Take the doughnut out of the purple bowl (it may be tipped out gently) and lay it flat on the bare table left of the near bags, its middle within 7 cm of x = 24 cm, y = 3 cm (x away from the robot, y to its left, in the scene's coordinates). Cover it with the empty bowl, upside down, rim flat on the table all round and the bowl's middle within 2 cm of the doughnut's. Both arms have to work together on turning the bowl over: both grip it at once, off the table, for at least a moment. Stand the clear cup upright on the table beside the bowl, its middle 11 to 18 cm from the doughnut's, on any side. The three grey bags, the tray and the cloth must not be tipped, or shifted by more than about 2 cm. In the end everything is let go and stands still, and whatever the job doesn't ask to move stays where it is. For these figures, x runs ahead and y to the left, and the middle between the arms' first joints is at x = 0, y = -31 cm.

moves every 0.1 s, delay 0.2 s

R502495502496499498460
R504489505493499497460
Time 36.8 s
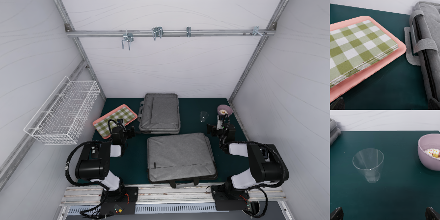C549 R588696385495541591600505504094 L434701383497543590599492507095

R511483516486497493460
R517478524482496490481
R522489527478495489490
R522509524474494489500
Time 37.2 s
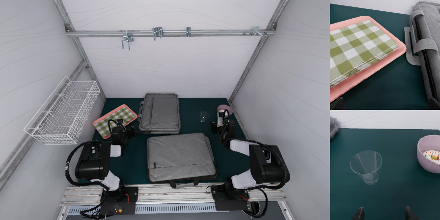C549 R592689391496547588600501504036 L434701383497543590599492507095

R518529514472494491500
R518532512472494492500
R517523513475494492500
R514513513481494493500
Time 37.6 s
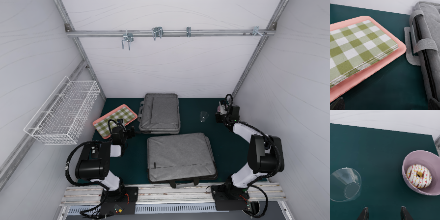C549 R599688401499561579600493506036 L434701383497543590599492507095

R512511510484495494500
R510512505485496495500
R511512505486497496500
R510510504488497496500
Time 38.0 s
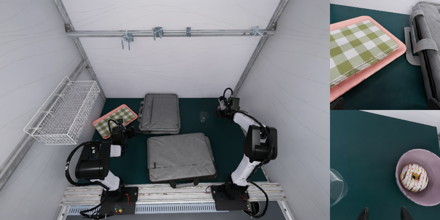C549 R604690408500573568599488512036 L434701383497543590599492507095

R509509502489498496500
R508508501490498497500
R507507501491498497500
R506507499493499498500
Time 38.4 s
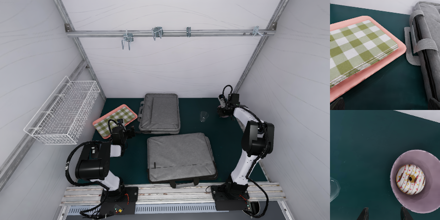C549 R606691411502579562598486515036 L434701383497543590599492507095

R506507499493499498500
R506506501493499498500
R505505502494499498500
R504505500495499498500
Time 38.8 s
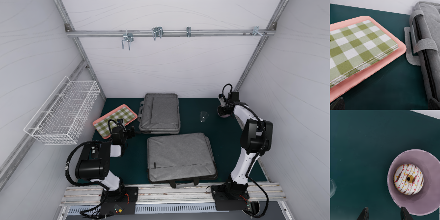C549 R608692412502581558598486516036 L434701383497543590599492507095

R503506496496499499500
R502505497497499499500
R502504498
R502504498
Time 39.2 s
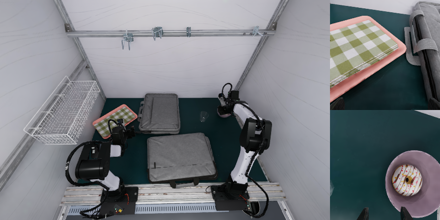C549 R609692413503583556597485517036 L434701383497543590599492507095

R502504498
R502502499
hold
hold
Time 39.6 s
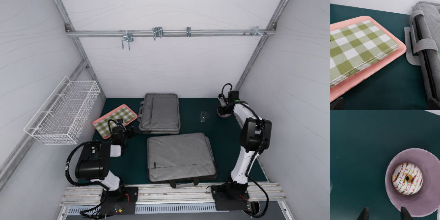C549 R609693413503584555597485518036 L434701383497543590599492507095

hold
hold
hold
R500507506500500500495
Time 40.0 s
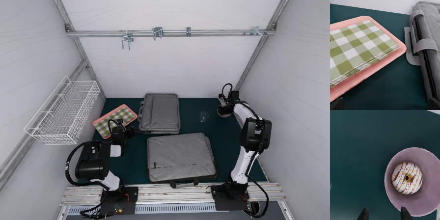C549 R609693413503584554597485518036 L434701383497543590599492507095

R501514512500500500495
R502525520500500500490
R502533526501500500491
R502528526502500500494
R501518521503500499500
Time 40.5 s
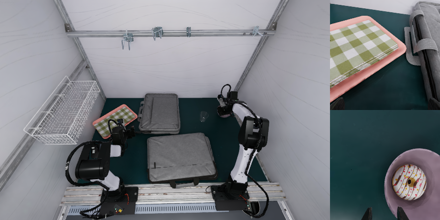C549 R610699416503585552597485519026 L434701383497543590599492507095

R501508517504500499500
R500499512504500500495
R500498509504500500495
R500499506503500500490
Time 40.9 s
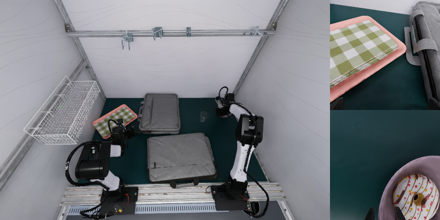C549 R611707420503585552597485518022 L434701383497543590599492507095

R499500504502500500491
R499500504502500500493
R499501503501500500495
R499501502501500501495
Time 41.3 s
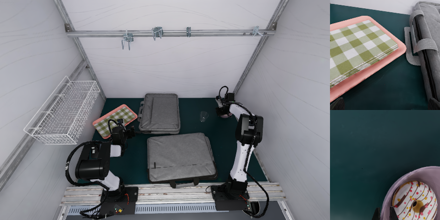C549 R611706422504584554597484518009 L434701383497543590599492507095

R499501502501500501495
R499501502501500501495
R499491501500500500505
R499481502
R496467499500499502500
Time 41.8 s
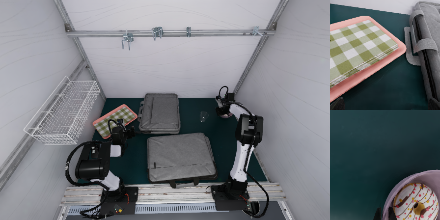C549 R611706422504584554597484518008 L434701383497543590599492507095

R492455495500499504500
R488450490499498506500
R483446485498497509500
R478441482499496511500
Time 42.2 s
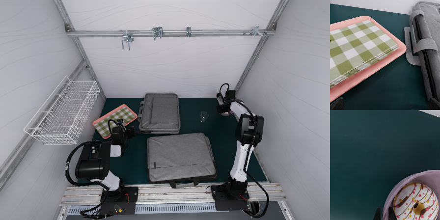C549 R611700423502584554597485519008 L434701383497543590599492507095

R477440479499496512500
R471441474499495513500
R466444471499495513500
R461447468499495514500
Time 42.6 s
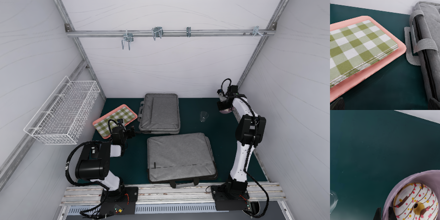C549 R606688421492585552597495523008 L434701383497543590599492507095

R455452467500494514500
R452457466500494514500
R452461465500494514500
R452469462499495514500
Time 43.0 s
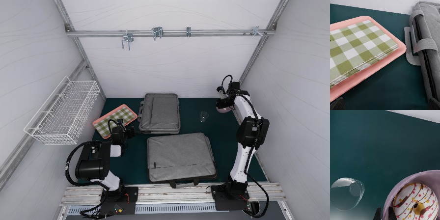C549 R597680416482585550596505526008 L434701383497543590599492507095

R453474462498495514500
R453475463498496514500
R466476473500497510500
R466475473501497510500
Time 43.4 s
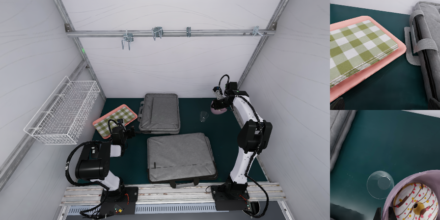C549 R584675408470583547594516531008 L434701383497543590599492507095

R465474472501497511500
R459474468501496512500
R467474475502496510500
R466473475502496511500
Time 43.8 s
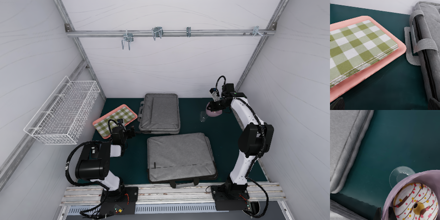C549 R575673401462581544591525533008 L434701383497543590599492507095

R465474474502497511500
R460475469501496512500
R467476474501497510500
R467473475502497511500 L506491497502504499500
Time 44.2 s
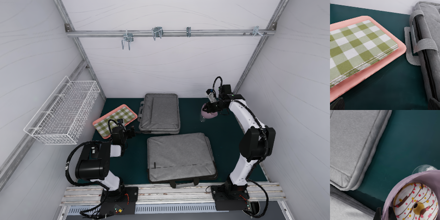C549 R565670395454578542588532536008 L434701383497543590599492507095

R467474474502497512500 L513482493503508499500
R461475469501496513500 L518474490505511498500
R468476474501496511500 L516476492505510499500
R467474475502496511500 L520476490504513499500
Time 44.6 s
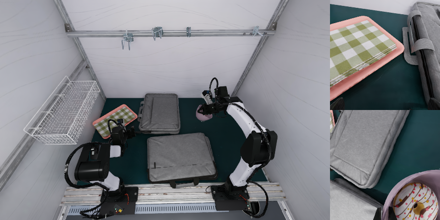C549 R555667389447575540584539538008 L435699382500542591599491505095

R467475474502497512500 L525477486503516499500
R463476470501496512500 L529472483504518498500
R459474467501495514500 L533468481506521498500
R459471469502496514500 L536473479506523498500
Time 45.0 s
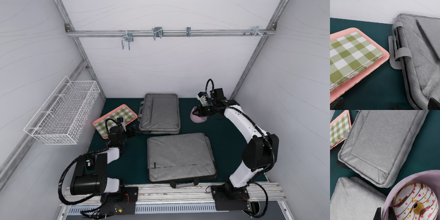C549 R544665382439570537578547540008 L440688379512535593599489492095

R468474473501497512500 L532482482504520498500
R468474474501497513500 L535485480505522498500
R467474473501497513500 L539485478506524497500
R475478477501497511500 L532488481505520498500
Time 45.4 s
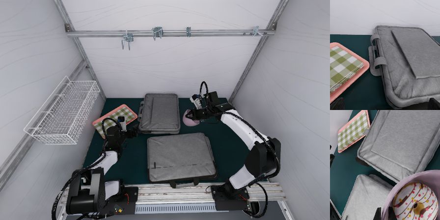C549 R533662376432565534573554543008 L447680375527528592596487476095

R472475476502497511500 L534486480507522498500
R471474476502497512500 L537485478509524498500
R466474471502496513500 L543485474511527497500
R463473469502496514500 L546482473514529496500
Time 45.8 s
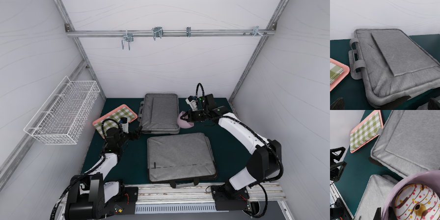C549 R524660371426560531567560543008 L456677371544524586590485458095

R465471471502497514500 L546479473515529496500
R466470472502497514500 L545478473516529496500
R470470476502498513500 L542480473515528496500
R475472480503499512500 L538482474514526496500
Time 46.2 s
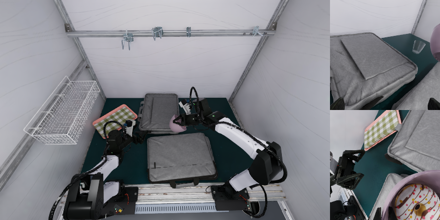C549 R512658362419553526559567545008 L468675364566514574575486436095

R483475485503500510500 L530484478512522496500
R487476487503500509500 L525485480510518496500
R489476487503500509500 L521487482509516497500
R489477487504500508500 L519489484507514497500
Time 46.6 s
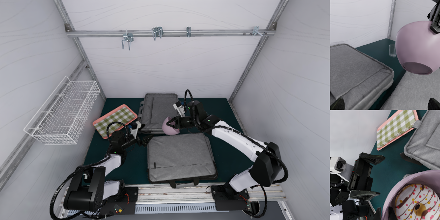C549 R503655357415547523552572546008 L479672358581505558558492419095

R491479487504500507500 L515491486506512498500
R493479489504500507500 L513492488505510498500
R495479490504500507500 L511492489505508498500
R496480491503500506500 L510493491504507498500
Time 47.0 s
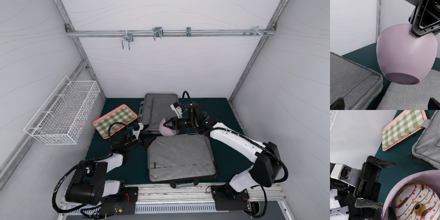C549 R499654354413543522548574547008 L484669354588500547547496412095

R496480490503500506500 L509494492503507498500
R495480490504500506500 L509495492503507498500
R497481492504500505500 L508495493502506499500
R500483493504500505500 L505495494502505499500
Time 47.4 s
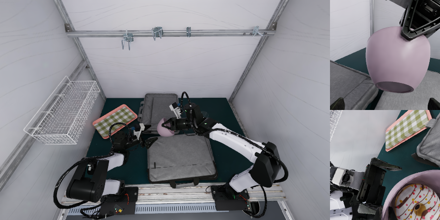C549 R497653353412541522547575546008 L486669353590497543543497410095

R502484495503501504500 L503494496502503499500
R502485495503501504500 L502494497502502499500
R503485495503501503500 L502495497
R503485494504500503500 L502496497
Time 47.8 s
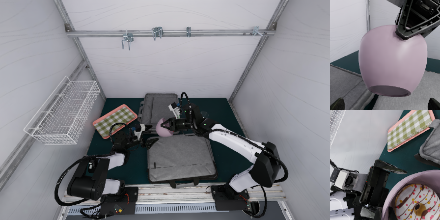C549 R496652353411540522546576547008 L488668352591497540540498408095

R502486494503500503500 L502497498
R501488496503500503500 L501497498
R500494498 L501498499
hold
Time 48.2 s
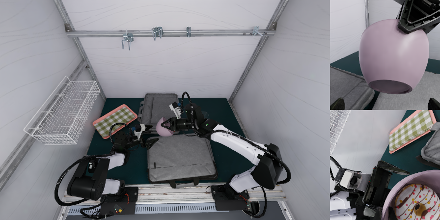C549 R496649352410538523544576548008 L488668352592496539539498408095

R500503501
hold
hold
hold
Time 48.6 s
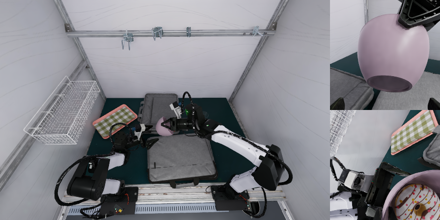C549 R496648351410536524543576549008 L488668351592496539539498408095

L502498501500502500500
L504497501500504500500
L510495503500506500500
L514495504500507501500
L514496504499507501500
L512498504498506501500
L509502504497504501500
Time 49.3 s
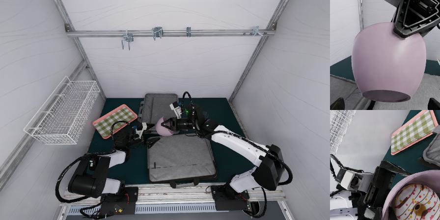C549 R496648351410536524543576549008 L492664352595494532532501405095

L509504504497504501500
L507503504497503501500
L507502504497502501500
L507501504497501501500
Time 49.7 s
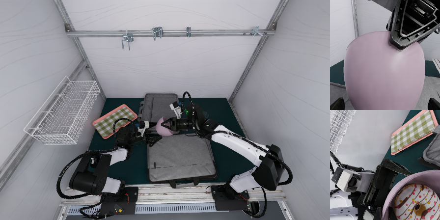C549 R496648351410536524543576549008 L494663352596494528528501404095

L505503504497500501500
L503503504
L503504503
L502503503
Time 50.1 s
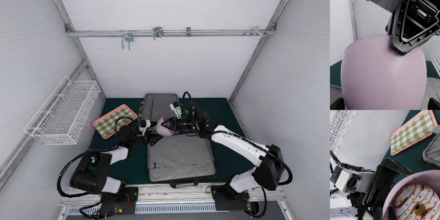C549 R497648352410536524544575549008 L496663353596495527527500404095

L502503503
L502503502
L502503502
L501503502
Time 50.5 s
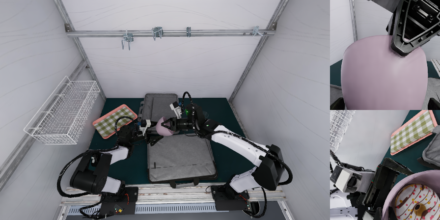C549 R497648352410537524544575549008 L496663353596495527527499404095

L500502501
hold
hold
hold
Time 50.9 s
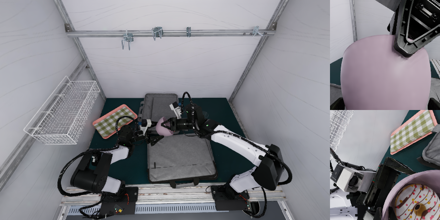C549 R496649352410537523544576549008 L497663353596496527527498404095

hold
hold
L500500500500500500495
L500500500500500500495
L500500500500500500492
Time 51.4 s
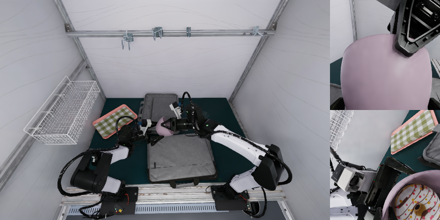C549 R496649351410537523543576549008 L497664353596496527527498404094

L500500500500500500492
L500500500500500500495
L500500500500500500506
hold
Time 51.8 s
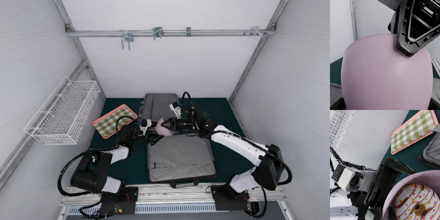C549 R496649351410537523543576549008 L497664353596496527527498404092

hold
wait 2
R500499500500500500527
R500499500500500500527
R501500500500500500517
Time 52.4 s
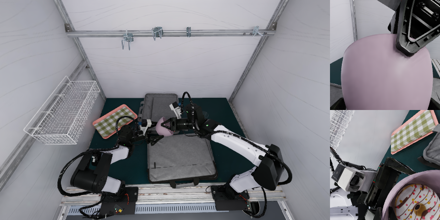C549 R496648351410537523543576549013 L497664353596496527527498404092

R501505499
R501506499
R501506499
R508503498 L493501499500498500500
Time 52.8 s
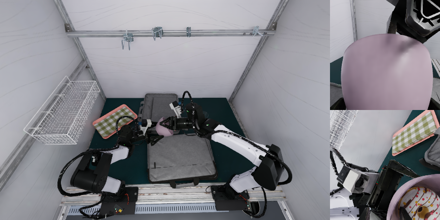C549 R496647352409535523542576550034 L497664353596496527527498404092

R514501496 L486503498500495501500
R527498495499499497540 L474508496499490502500
R539497493500499496540 L462512495498486503500
R545496492500498495540 L457515495498484504500
R543507498501496492521 L456517496497483505500
R539519504501494489512 L457520495496483505500
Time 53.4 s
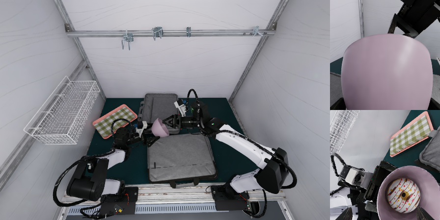C549 R504644353410535526544575550078 L489665353593498536536498407092

R535527509501493487500 L458521494495483505500
R534525512502492486500 L459524493494483504500
R532523513503492486500 L459525493493484504500
R532523513503491487500 L459526492493484504500
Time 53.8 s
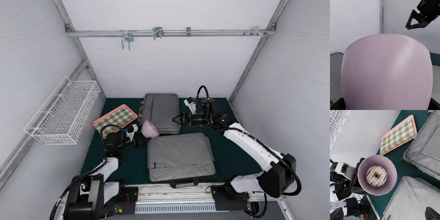C549 R517646358414542528550569552094 L474668352584502554554500416092

R533524511503491487500 L461527489493486504500
R533525511502491487500 L464530485492487504500
R533524511502491487500 L466533483492488503500
R524519505501492490500 L477528485493492502500
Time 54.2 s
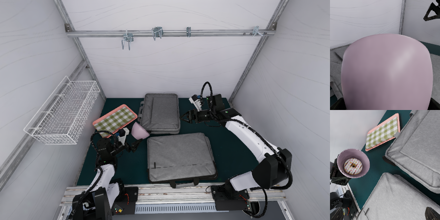C549 R529652366419551528557559556094 L459673351571508570570501428092

R524519505501492490500 L480531482493494501500
R526519506501492490500 L480532479493494501500
R531520512502492489500 L476535476493492502500
R526519508500494491500 L485529478494495501500
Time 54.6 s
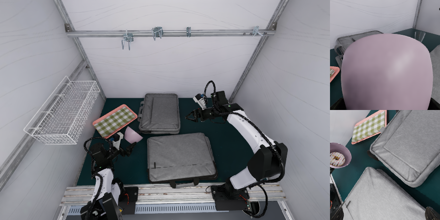C549 R538657372424559528561550561094 L449680348561514578579500439092

R527520508500494490500 L489531476494497500500
R528521509500494489500 L489533474494497500500
R532521514501494488500 L484535472494495500500
R528520509500495490500 L492525477496498499500
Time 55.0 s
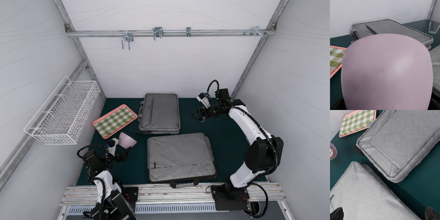C549 R548661378429565528563541565094 L439688343550521584586501449092

R528521508499495489500 L494519477497498501500
R528521508500495489500 L494517474497496504500
R527520510500495489500 L492516474497494504500
R530522511499495489500 L499512475491493504500
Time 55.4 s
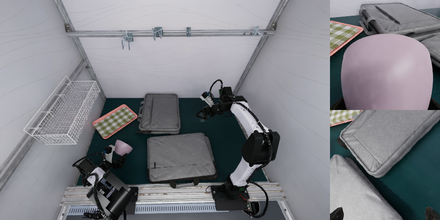C549 R557665385435570530566531568094 L432699336541530586590498457092

R532523512499495489500 L505508476486493505500
R533523513499495488500 L506500481481494506500
R535525513499495488500 L506497485477493502500
R525520506498495491500 L507498489480494496500
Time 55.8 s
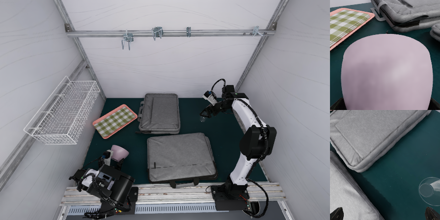C549 R567669392443575532567521571094 L427702330529540587594506466092

R525521506498495491500 L509501493478493492500
R526521508498495490500 L509504497476492491500
R524519508498496491500 L508502499479493493500
R523524509498496491500 L502499501478490497500
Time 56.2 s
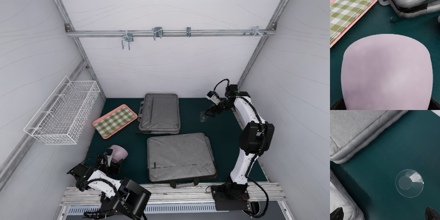C549 R577674398450580534567510574094 L427700328522557579594509467092

R524527508497496492500 L498499504475489499500
R518526508497497493500 L499499508472490502500
R512525506497497495500 L496500509471489504500
R505523502497498497500 L492501509471487506500
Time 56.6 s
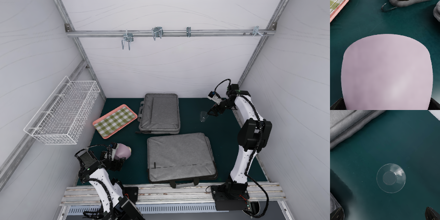C549 R584679403457583535566502575094 L431698330523572565593504463092

R501521501497498498500 L491501508471487508500
R498523499496498499500 L490500504472491511500
R495527497495498500500 L490500500473495512500
R493530495494498501500 L490498495475499513500
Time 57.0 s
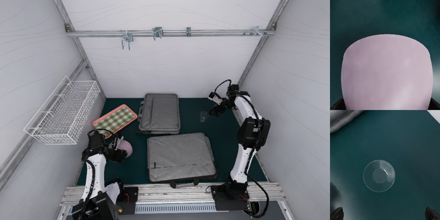C549 R588682407461584537565497576094 L432697336517589543593499464092

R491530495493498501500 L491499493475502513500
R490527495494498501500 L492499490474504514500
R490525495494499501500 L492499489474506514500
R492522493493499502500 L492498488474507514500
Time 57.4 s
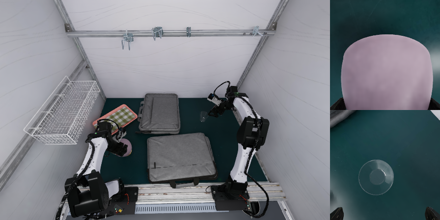C549 R587686408461584538565496576094 L431696340505598519591503458092

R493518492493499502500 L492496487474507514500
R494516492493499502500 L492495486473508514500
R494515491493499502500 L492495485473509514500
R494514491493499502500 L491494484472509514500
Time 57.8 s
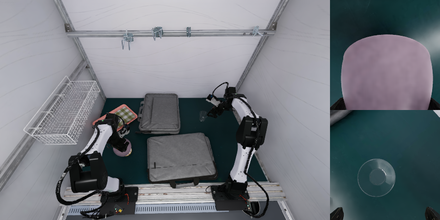C549 R587688409461584538564496576094 L430695343495600501587505450092

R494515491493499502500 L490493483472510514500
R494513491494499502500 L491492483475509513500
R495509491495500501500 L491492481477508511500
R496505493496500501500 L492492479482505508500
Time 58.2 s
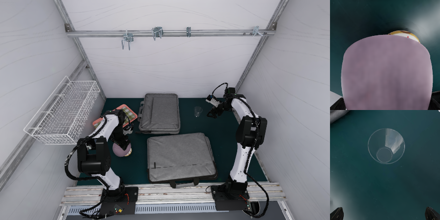C549 R586691408461585535564498577094 L429695345482596481580503440092

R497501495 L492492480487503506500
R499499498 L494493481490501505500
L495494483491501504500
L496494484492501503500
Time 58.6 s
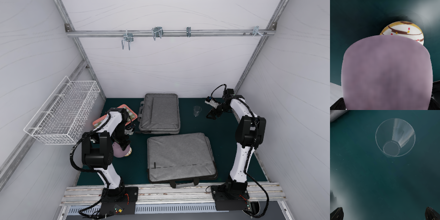C549 R585692406460586532564501577094 L428694344476594474577502437092

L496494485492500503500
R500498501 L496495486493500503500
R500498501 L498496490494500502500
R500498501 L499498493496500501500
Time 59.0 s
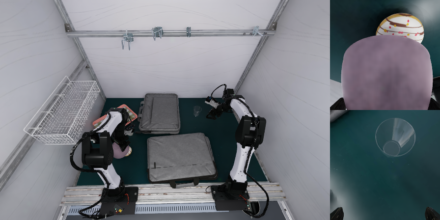C549 R585692406460586532564501577094 L428694342475592471577501436092

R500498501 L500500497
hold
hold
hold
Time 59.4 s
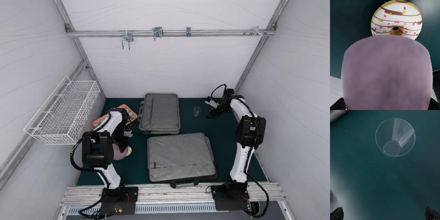C549 R585692406460586532564501577094 L427693340473591467577499436092

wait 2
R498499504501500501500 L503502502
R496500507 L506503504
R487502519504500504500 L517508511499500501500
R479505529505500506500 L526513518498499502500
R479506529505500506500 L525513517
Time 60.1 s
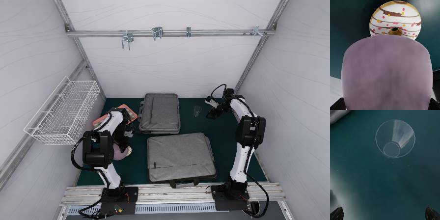C549 R585692408459585533564501577094 L429694341472590466576499435092

R477508533506500506500 L516519509
R476508535507500506500 L508522502500497500500
R479507535507501506500 L504523501501497500500
R478516531506501504495 L503524499
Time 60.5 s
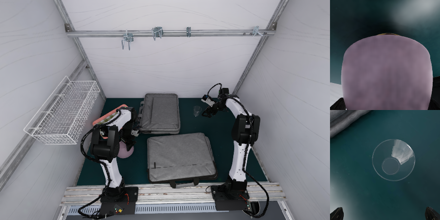C549 R578695415454582535564503577094 L435698345470588465575500434092

R478524527504501503495 L502521500
R480525524504501501494 L502517500
R484521522504501501500 L502512500
R488516519504501500500 L502508499
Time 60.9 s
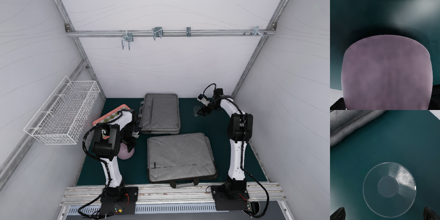C549 R571701422451579537564503577089 L435703345469588464576500436092

R495507516504501500492 L502506498
R499502514504501499495 L502506497
R501500510504501499492 L502505497
R501500508503501499492 L501505497
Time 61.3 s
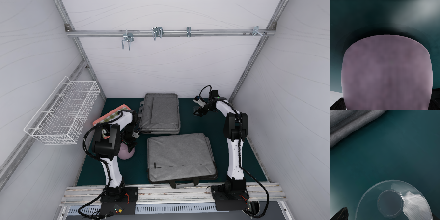C549 R567706425450578537563504577082 L435705346470589465577501436092

R501501506502501499492 L501504497
R501502505502501499492 L501503498
R501502505502501499492 L501502499
R501502504501501499492
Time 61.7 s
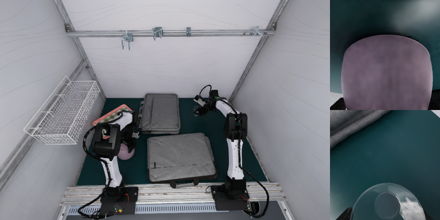C549 R567706426450578538564503577071 L435706345470588465577501436092

R501503503501501499492
R501503503501500499495
R501503503501500499495
R501502502501500499506 L500500500500500500514
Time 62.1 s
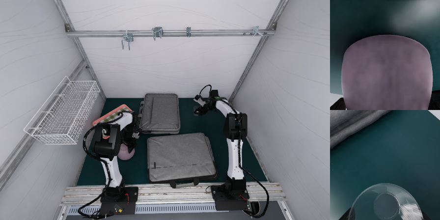C549 R567706427450577539564503577067 L435706345470589465577501436092

R501502502
R501502502
R501502502
R501502502
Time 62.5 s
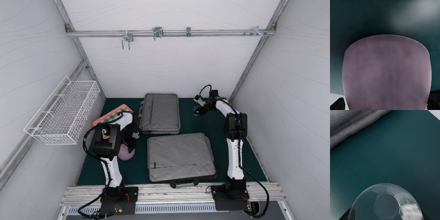C549 R567706427450577539564503577067 L435706345470589465577500436094

R501502502
R501502502 L500494500
R501502502 L500489500
R501502502 L500478500
R500501502 L500468501
R500490502 L500468502
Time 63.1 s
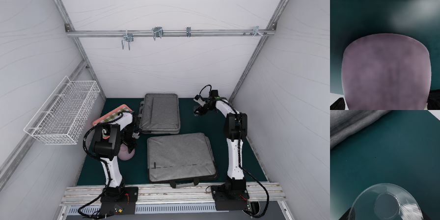C549 R567706427450577539564502577067 L435705345470588464577500436094

R501478501 L500473499
R501465500 L500480497
R501455495 L500484498
R500451489497499502500 L500486500
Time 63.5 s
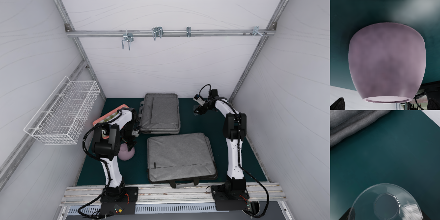C549 R567705429452577541565499576068 L435700345470588463577499436094

R499457484495499502500 L500487502503500499500
R498469480493499503500 L500487502503500499500
R498482478491498503500 L500489502503500499500
R498486479491498503500 L500493501
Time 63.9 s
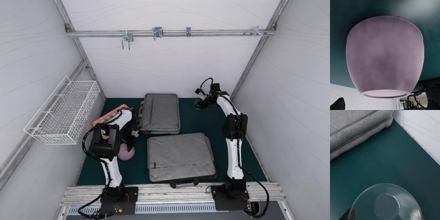C549 R568692433454576546565494576068 L435699345470588462577499436094

R498485480492498503500 L500498500
R498481481493498503500
R498478482494498503500
R498478483495498503500
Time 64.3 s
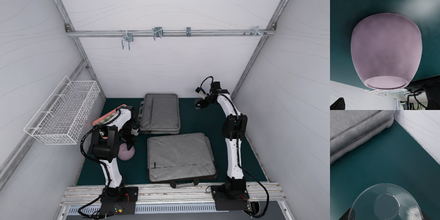C549 R568690432454577544565496576068 L435696345470589464577500436094

R498480481494498503500
R498482481494498503500
R498485481494498503500
R498488481494498503500
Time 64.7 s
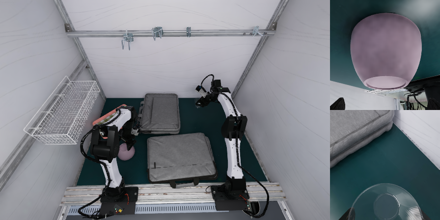C549 R568686432454577544565496576068 L436696345470589464577500436094

R498489481494498503500
R498488483495498503500
R498488484496498503500
R498487484496498503500
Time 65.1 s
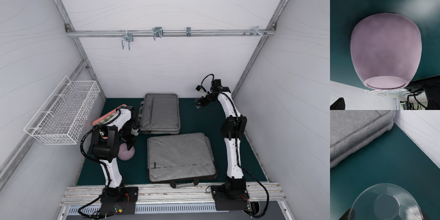C549 R568686432454577543565497576068 L436696345470589464577500436094

R498488485496499503500
R498487487497499503500
R498486491
R499485494
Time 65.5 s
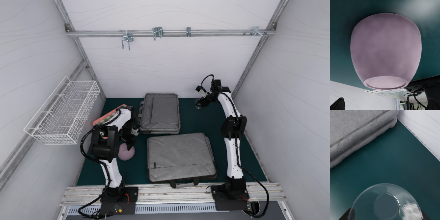C549 R567687430453579540565500576068 L436696345470589464577500436094

R500485497
R500487499
R500493500
hold
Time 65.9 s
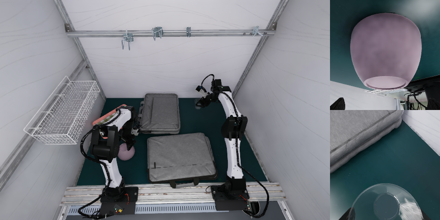C549 R567684428451578539564502577068 L436696345470589464577500436094

R501507501
R501508501
R501507502
R500504502
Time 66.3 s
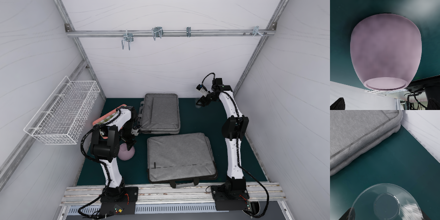C549 R566682427451578539564501577068 L436696345470589464577500436094

R500503503
R501503503
R501503502
R501503502
R500504502
R500504502
R500504501
R501504501
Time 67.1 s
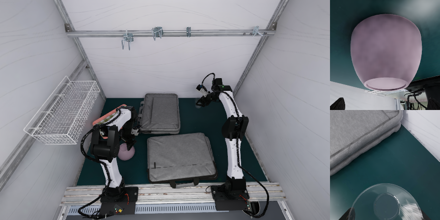C549 R566682427451577540564501577068 L436696345470589464577500436094

R497503497 L499497502503497499500
R493501492499499500500 L499493505505494498500
R486498483499498500500 L498486510509489496500
R479485476501497500500 L497479515514483494500
R469470471505496500500 L495474519516480493500
R463461470508495500500 L496470521517478492500
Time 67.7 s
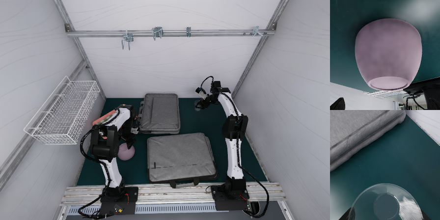C549 R566689425451580535564506577068 L435695348474591467580500439094

R473466479508497500500 L498475514513484494500
R475476479506498500500 L500480508510487495500
R477486477504499500500 L501484504507489496500
R473491469502498500500 L499483506508489496500
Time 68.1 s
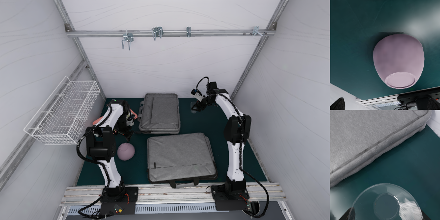C549 R555683416449579534559503581068 L433689355486596477589502454094

R476486475503498500500 L498483506507491497500
R473481476505498501500 L498484506507491497500
R474481474505498501500 L499484506507491497500
R472484468504498500500 L498483508508490497500
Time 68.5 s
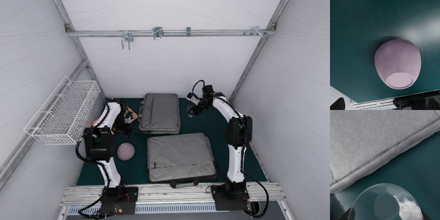C549 R547684408448579532556504583068 L433686358491598482592501461094

R477485475504498500500 L498485506506491497500
R475485475504498500500 L498487505506492497500
R475487473504499501500 L499489503505492498500
R473489467503499500500 L499490504505492498500
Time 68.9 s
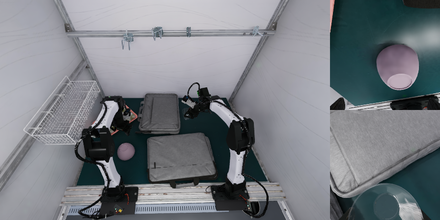C549 R539683400447579531553503585068 L433684361494599486594501467094

R477487473503499501500 L499490503504493498500
R476485475504499501500 L499491502504495499500
R477487475504499501500 L499493500502496499500
R474490469503499500500 L500495499502497499500
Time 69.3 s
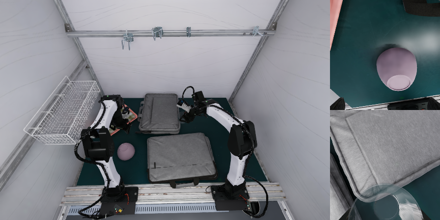C549 R530683391446579529550503587068 L432682362496599489596501471094

R478489474 L500495499502497499500
R477488474503499501500 L500495499502497499500
R478488474503500501500 L499496499502497500500
R475490469503499501500 L499496499
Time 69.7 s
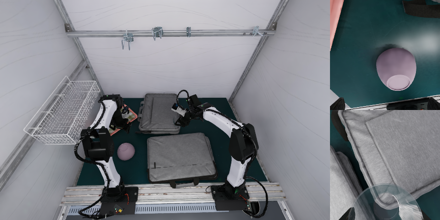C549 R522682383445579527547503588068 L432682362497599489596500472094

R479489473503499501500 L500496499
R478489473503499501500 L500496499
R478489474503500501500 L500498499
R475490470503500501500
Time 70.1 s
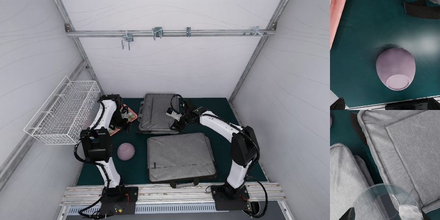C549 R514682374444579525543502590068 L432681362497599490597500474094

R480490474503500501500
R480490475503500502500
R480489475503500502500
R475489471503500502500
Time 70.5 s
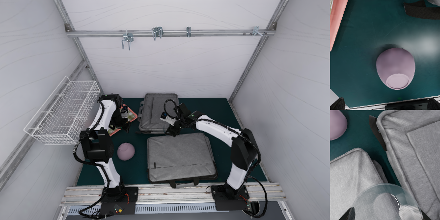C549 R504682364443579523540502592068 L432680362497600491597501474094

R479489475503499502500
R479489474503500502500
R480490475503500502500
R476490472503500502500
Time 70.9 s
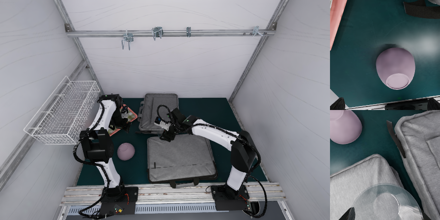C549 R496682356443579521537502593068 L432680362497600491597500474094

R480490476503500502500
R479490476503500502500
R478490478503501502500
R473490475503500502500
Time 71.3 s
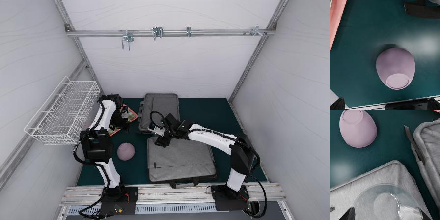C549 R489682347442579519534502594068 L432680362497600491597500474094

R476490480503500502500
R474492480502500502500
R474496480502501501500
R470497476502500501500
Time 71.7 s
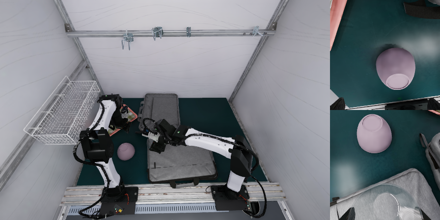C549 R481681338441579517530501595068 L432681362497600491597500474094

R476496478
R476498478502500501500
R475499479502501501500
R470502476502500501500
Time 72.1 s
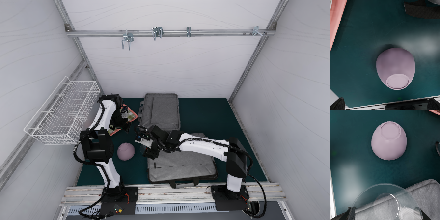C549 R473681330440579516527501596068 L432681362497600491597500474094

R477502480
R482512483
R485521489
R482530489502502502500
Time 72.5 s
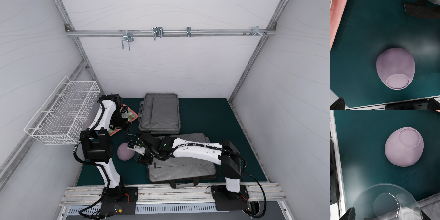C549 R465683322440579514524501597068 L432681362497600491597500474094

R487527492
R491533493
R494534497502502502500
R494538499502502502500
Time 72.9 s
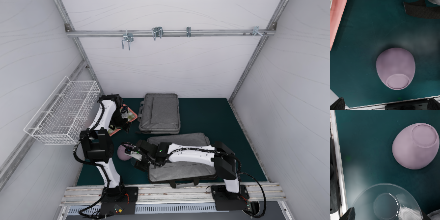C549 R461692318441579513524501597068 L432681362497600491597500474094

R495535499502502502500
R495527499502502502500
R495514500503501503500
R495507501503501504500
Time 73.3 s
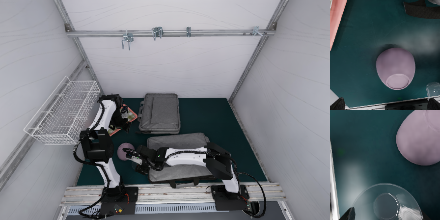C549 R461704317442580513524502597068 L432681362497600491597500474094

R496504501503501503500
R499504500
R500504500502501500521
R501504499502501500521
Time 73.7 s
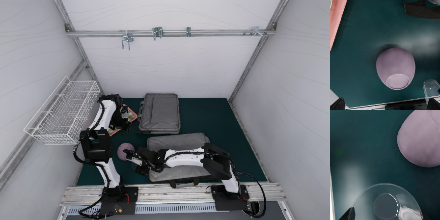C549 R459705317439578514524502597068 L432681362497600491597500474094

R501505499502501499513
R502505499
R503506499
R503506499
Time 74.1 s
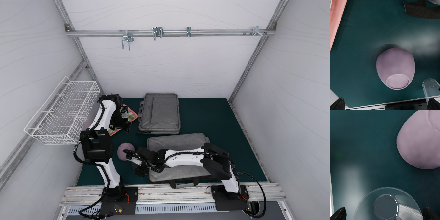C549 R459705318438577515524501597088 L432681362497600491597500474094

R503491500
R501478501
R501469500
R499468500
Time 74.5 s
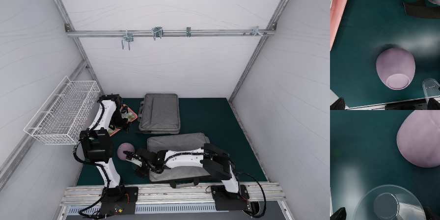C549 R460706317440578516525499597088 L432681362497600491597500474094

R499466500
R501465500
R500462500
R500460500500500504500
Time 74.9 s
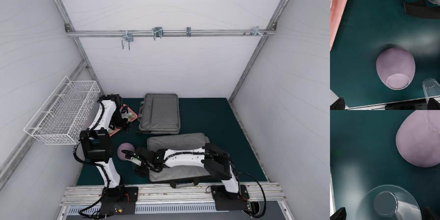C549 R460703317442580516525499597088 L432681362497600491597500474094

R500461500500500504500
R500463500500500504500
R499463500500500504500
R500464500500500504500
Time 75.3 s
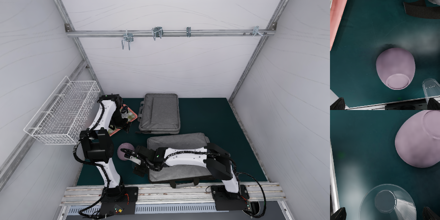C549 R459699317442580516525499597088 L432681362497600491597500474094

R500464500500500504500
R500466500500500504500
R500469500500500504500
R500471500500500504500
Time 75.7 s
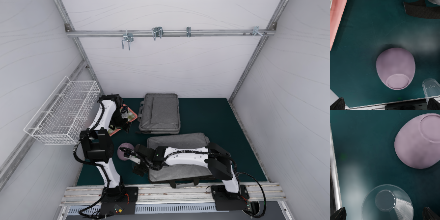C549 R459697317442580515525499597088 L432681362497600491597500474094

R500472500500500504500
R500471500501500505500
R499471500501500505500
R499473500501500505500
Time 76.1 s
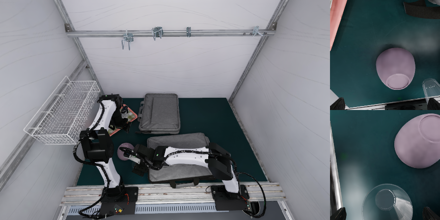C549 R460697317443581515525499597088 L432681362497600491597501474094

R498482501500500503500
R500495500
R502506500
R503509500
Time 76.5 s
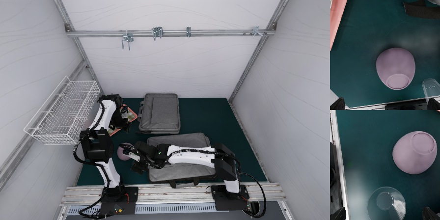C549 R459687317438577517525499597088 L432681362497600491597500474094

R502508500
R501507500
R501507500
R501507500
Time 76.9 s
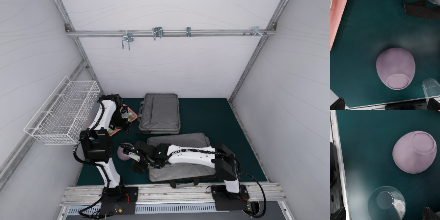C549 R459688317439577516525499597088 L432681362497600491597500474094

R501507500
R500507500
R501506500
R500506500
R500506499
R500505500
R499504500
R499502500
hold
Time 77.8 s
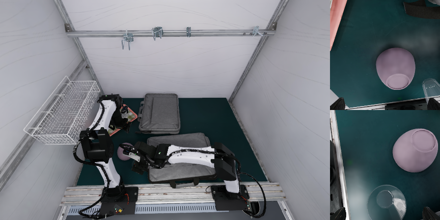C549 R459689317440578516525499597088 L432681362497600491597500474094

R499498500
R499498500
R499498500
R499498500
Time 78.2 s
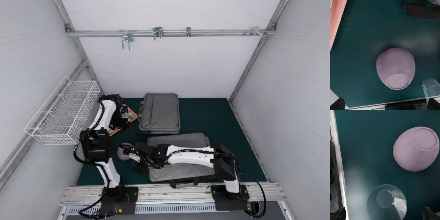C549 R459690317440578516525499597088 L432681362497600491597500474094

R499498500
R499498500
R499498501
R499498501
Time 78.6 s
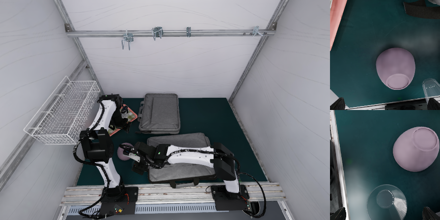C549 R459690317440578516525500597088 L432681362497600491597500474094

R499498500
hold
hold
hold
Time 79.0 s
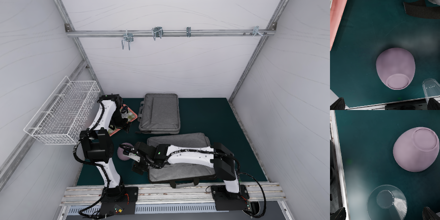C549 R459690317440578516525500597088 L432681362497600491597501474094

hold
hold
hold
hold
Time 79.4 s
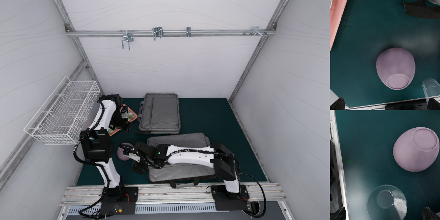C549 R459690317440578516525500597088 L432681362497600491597501474094

done
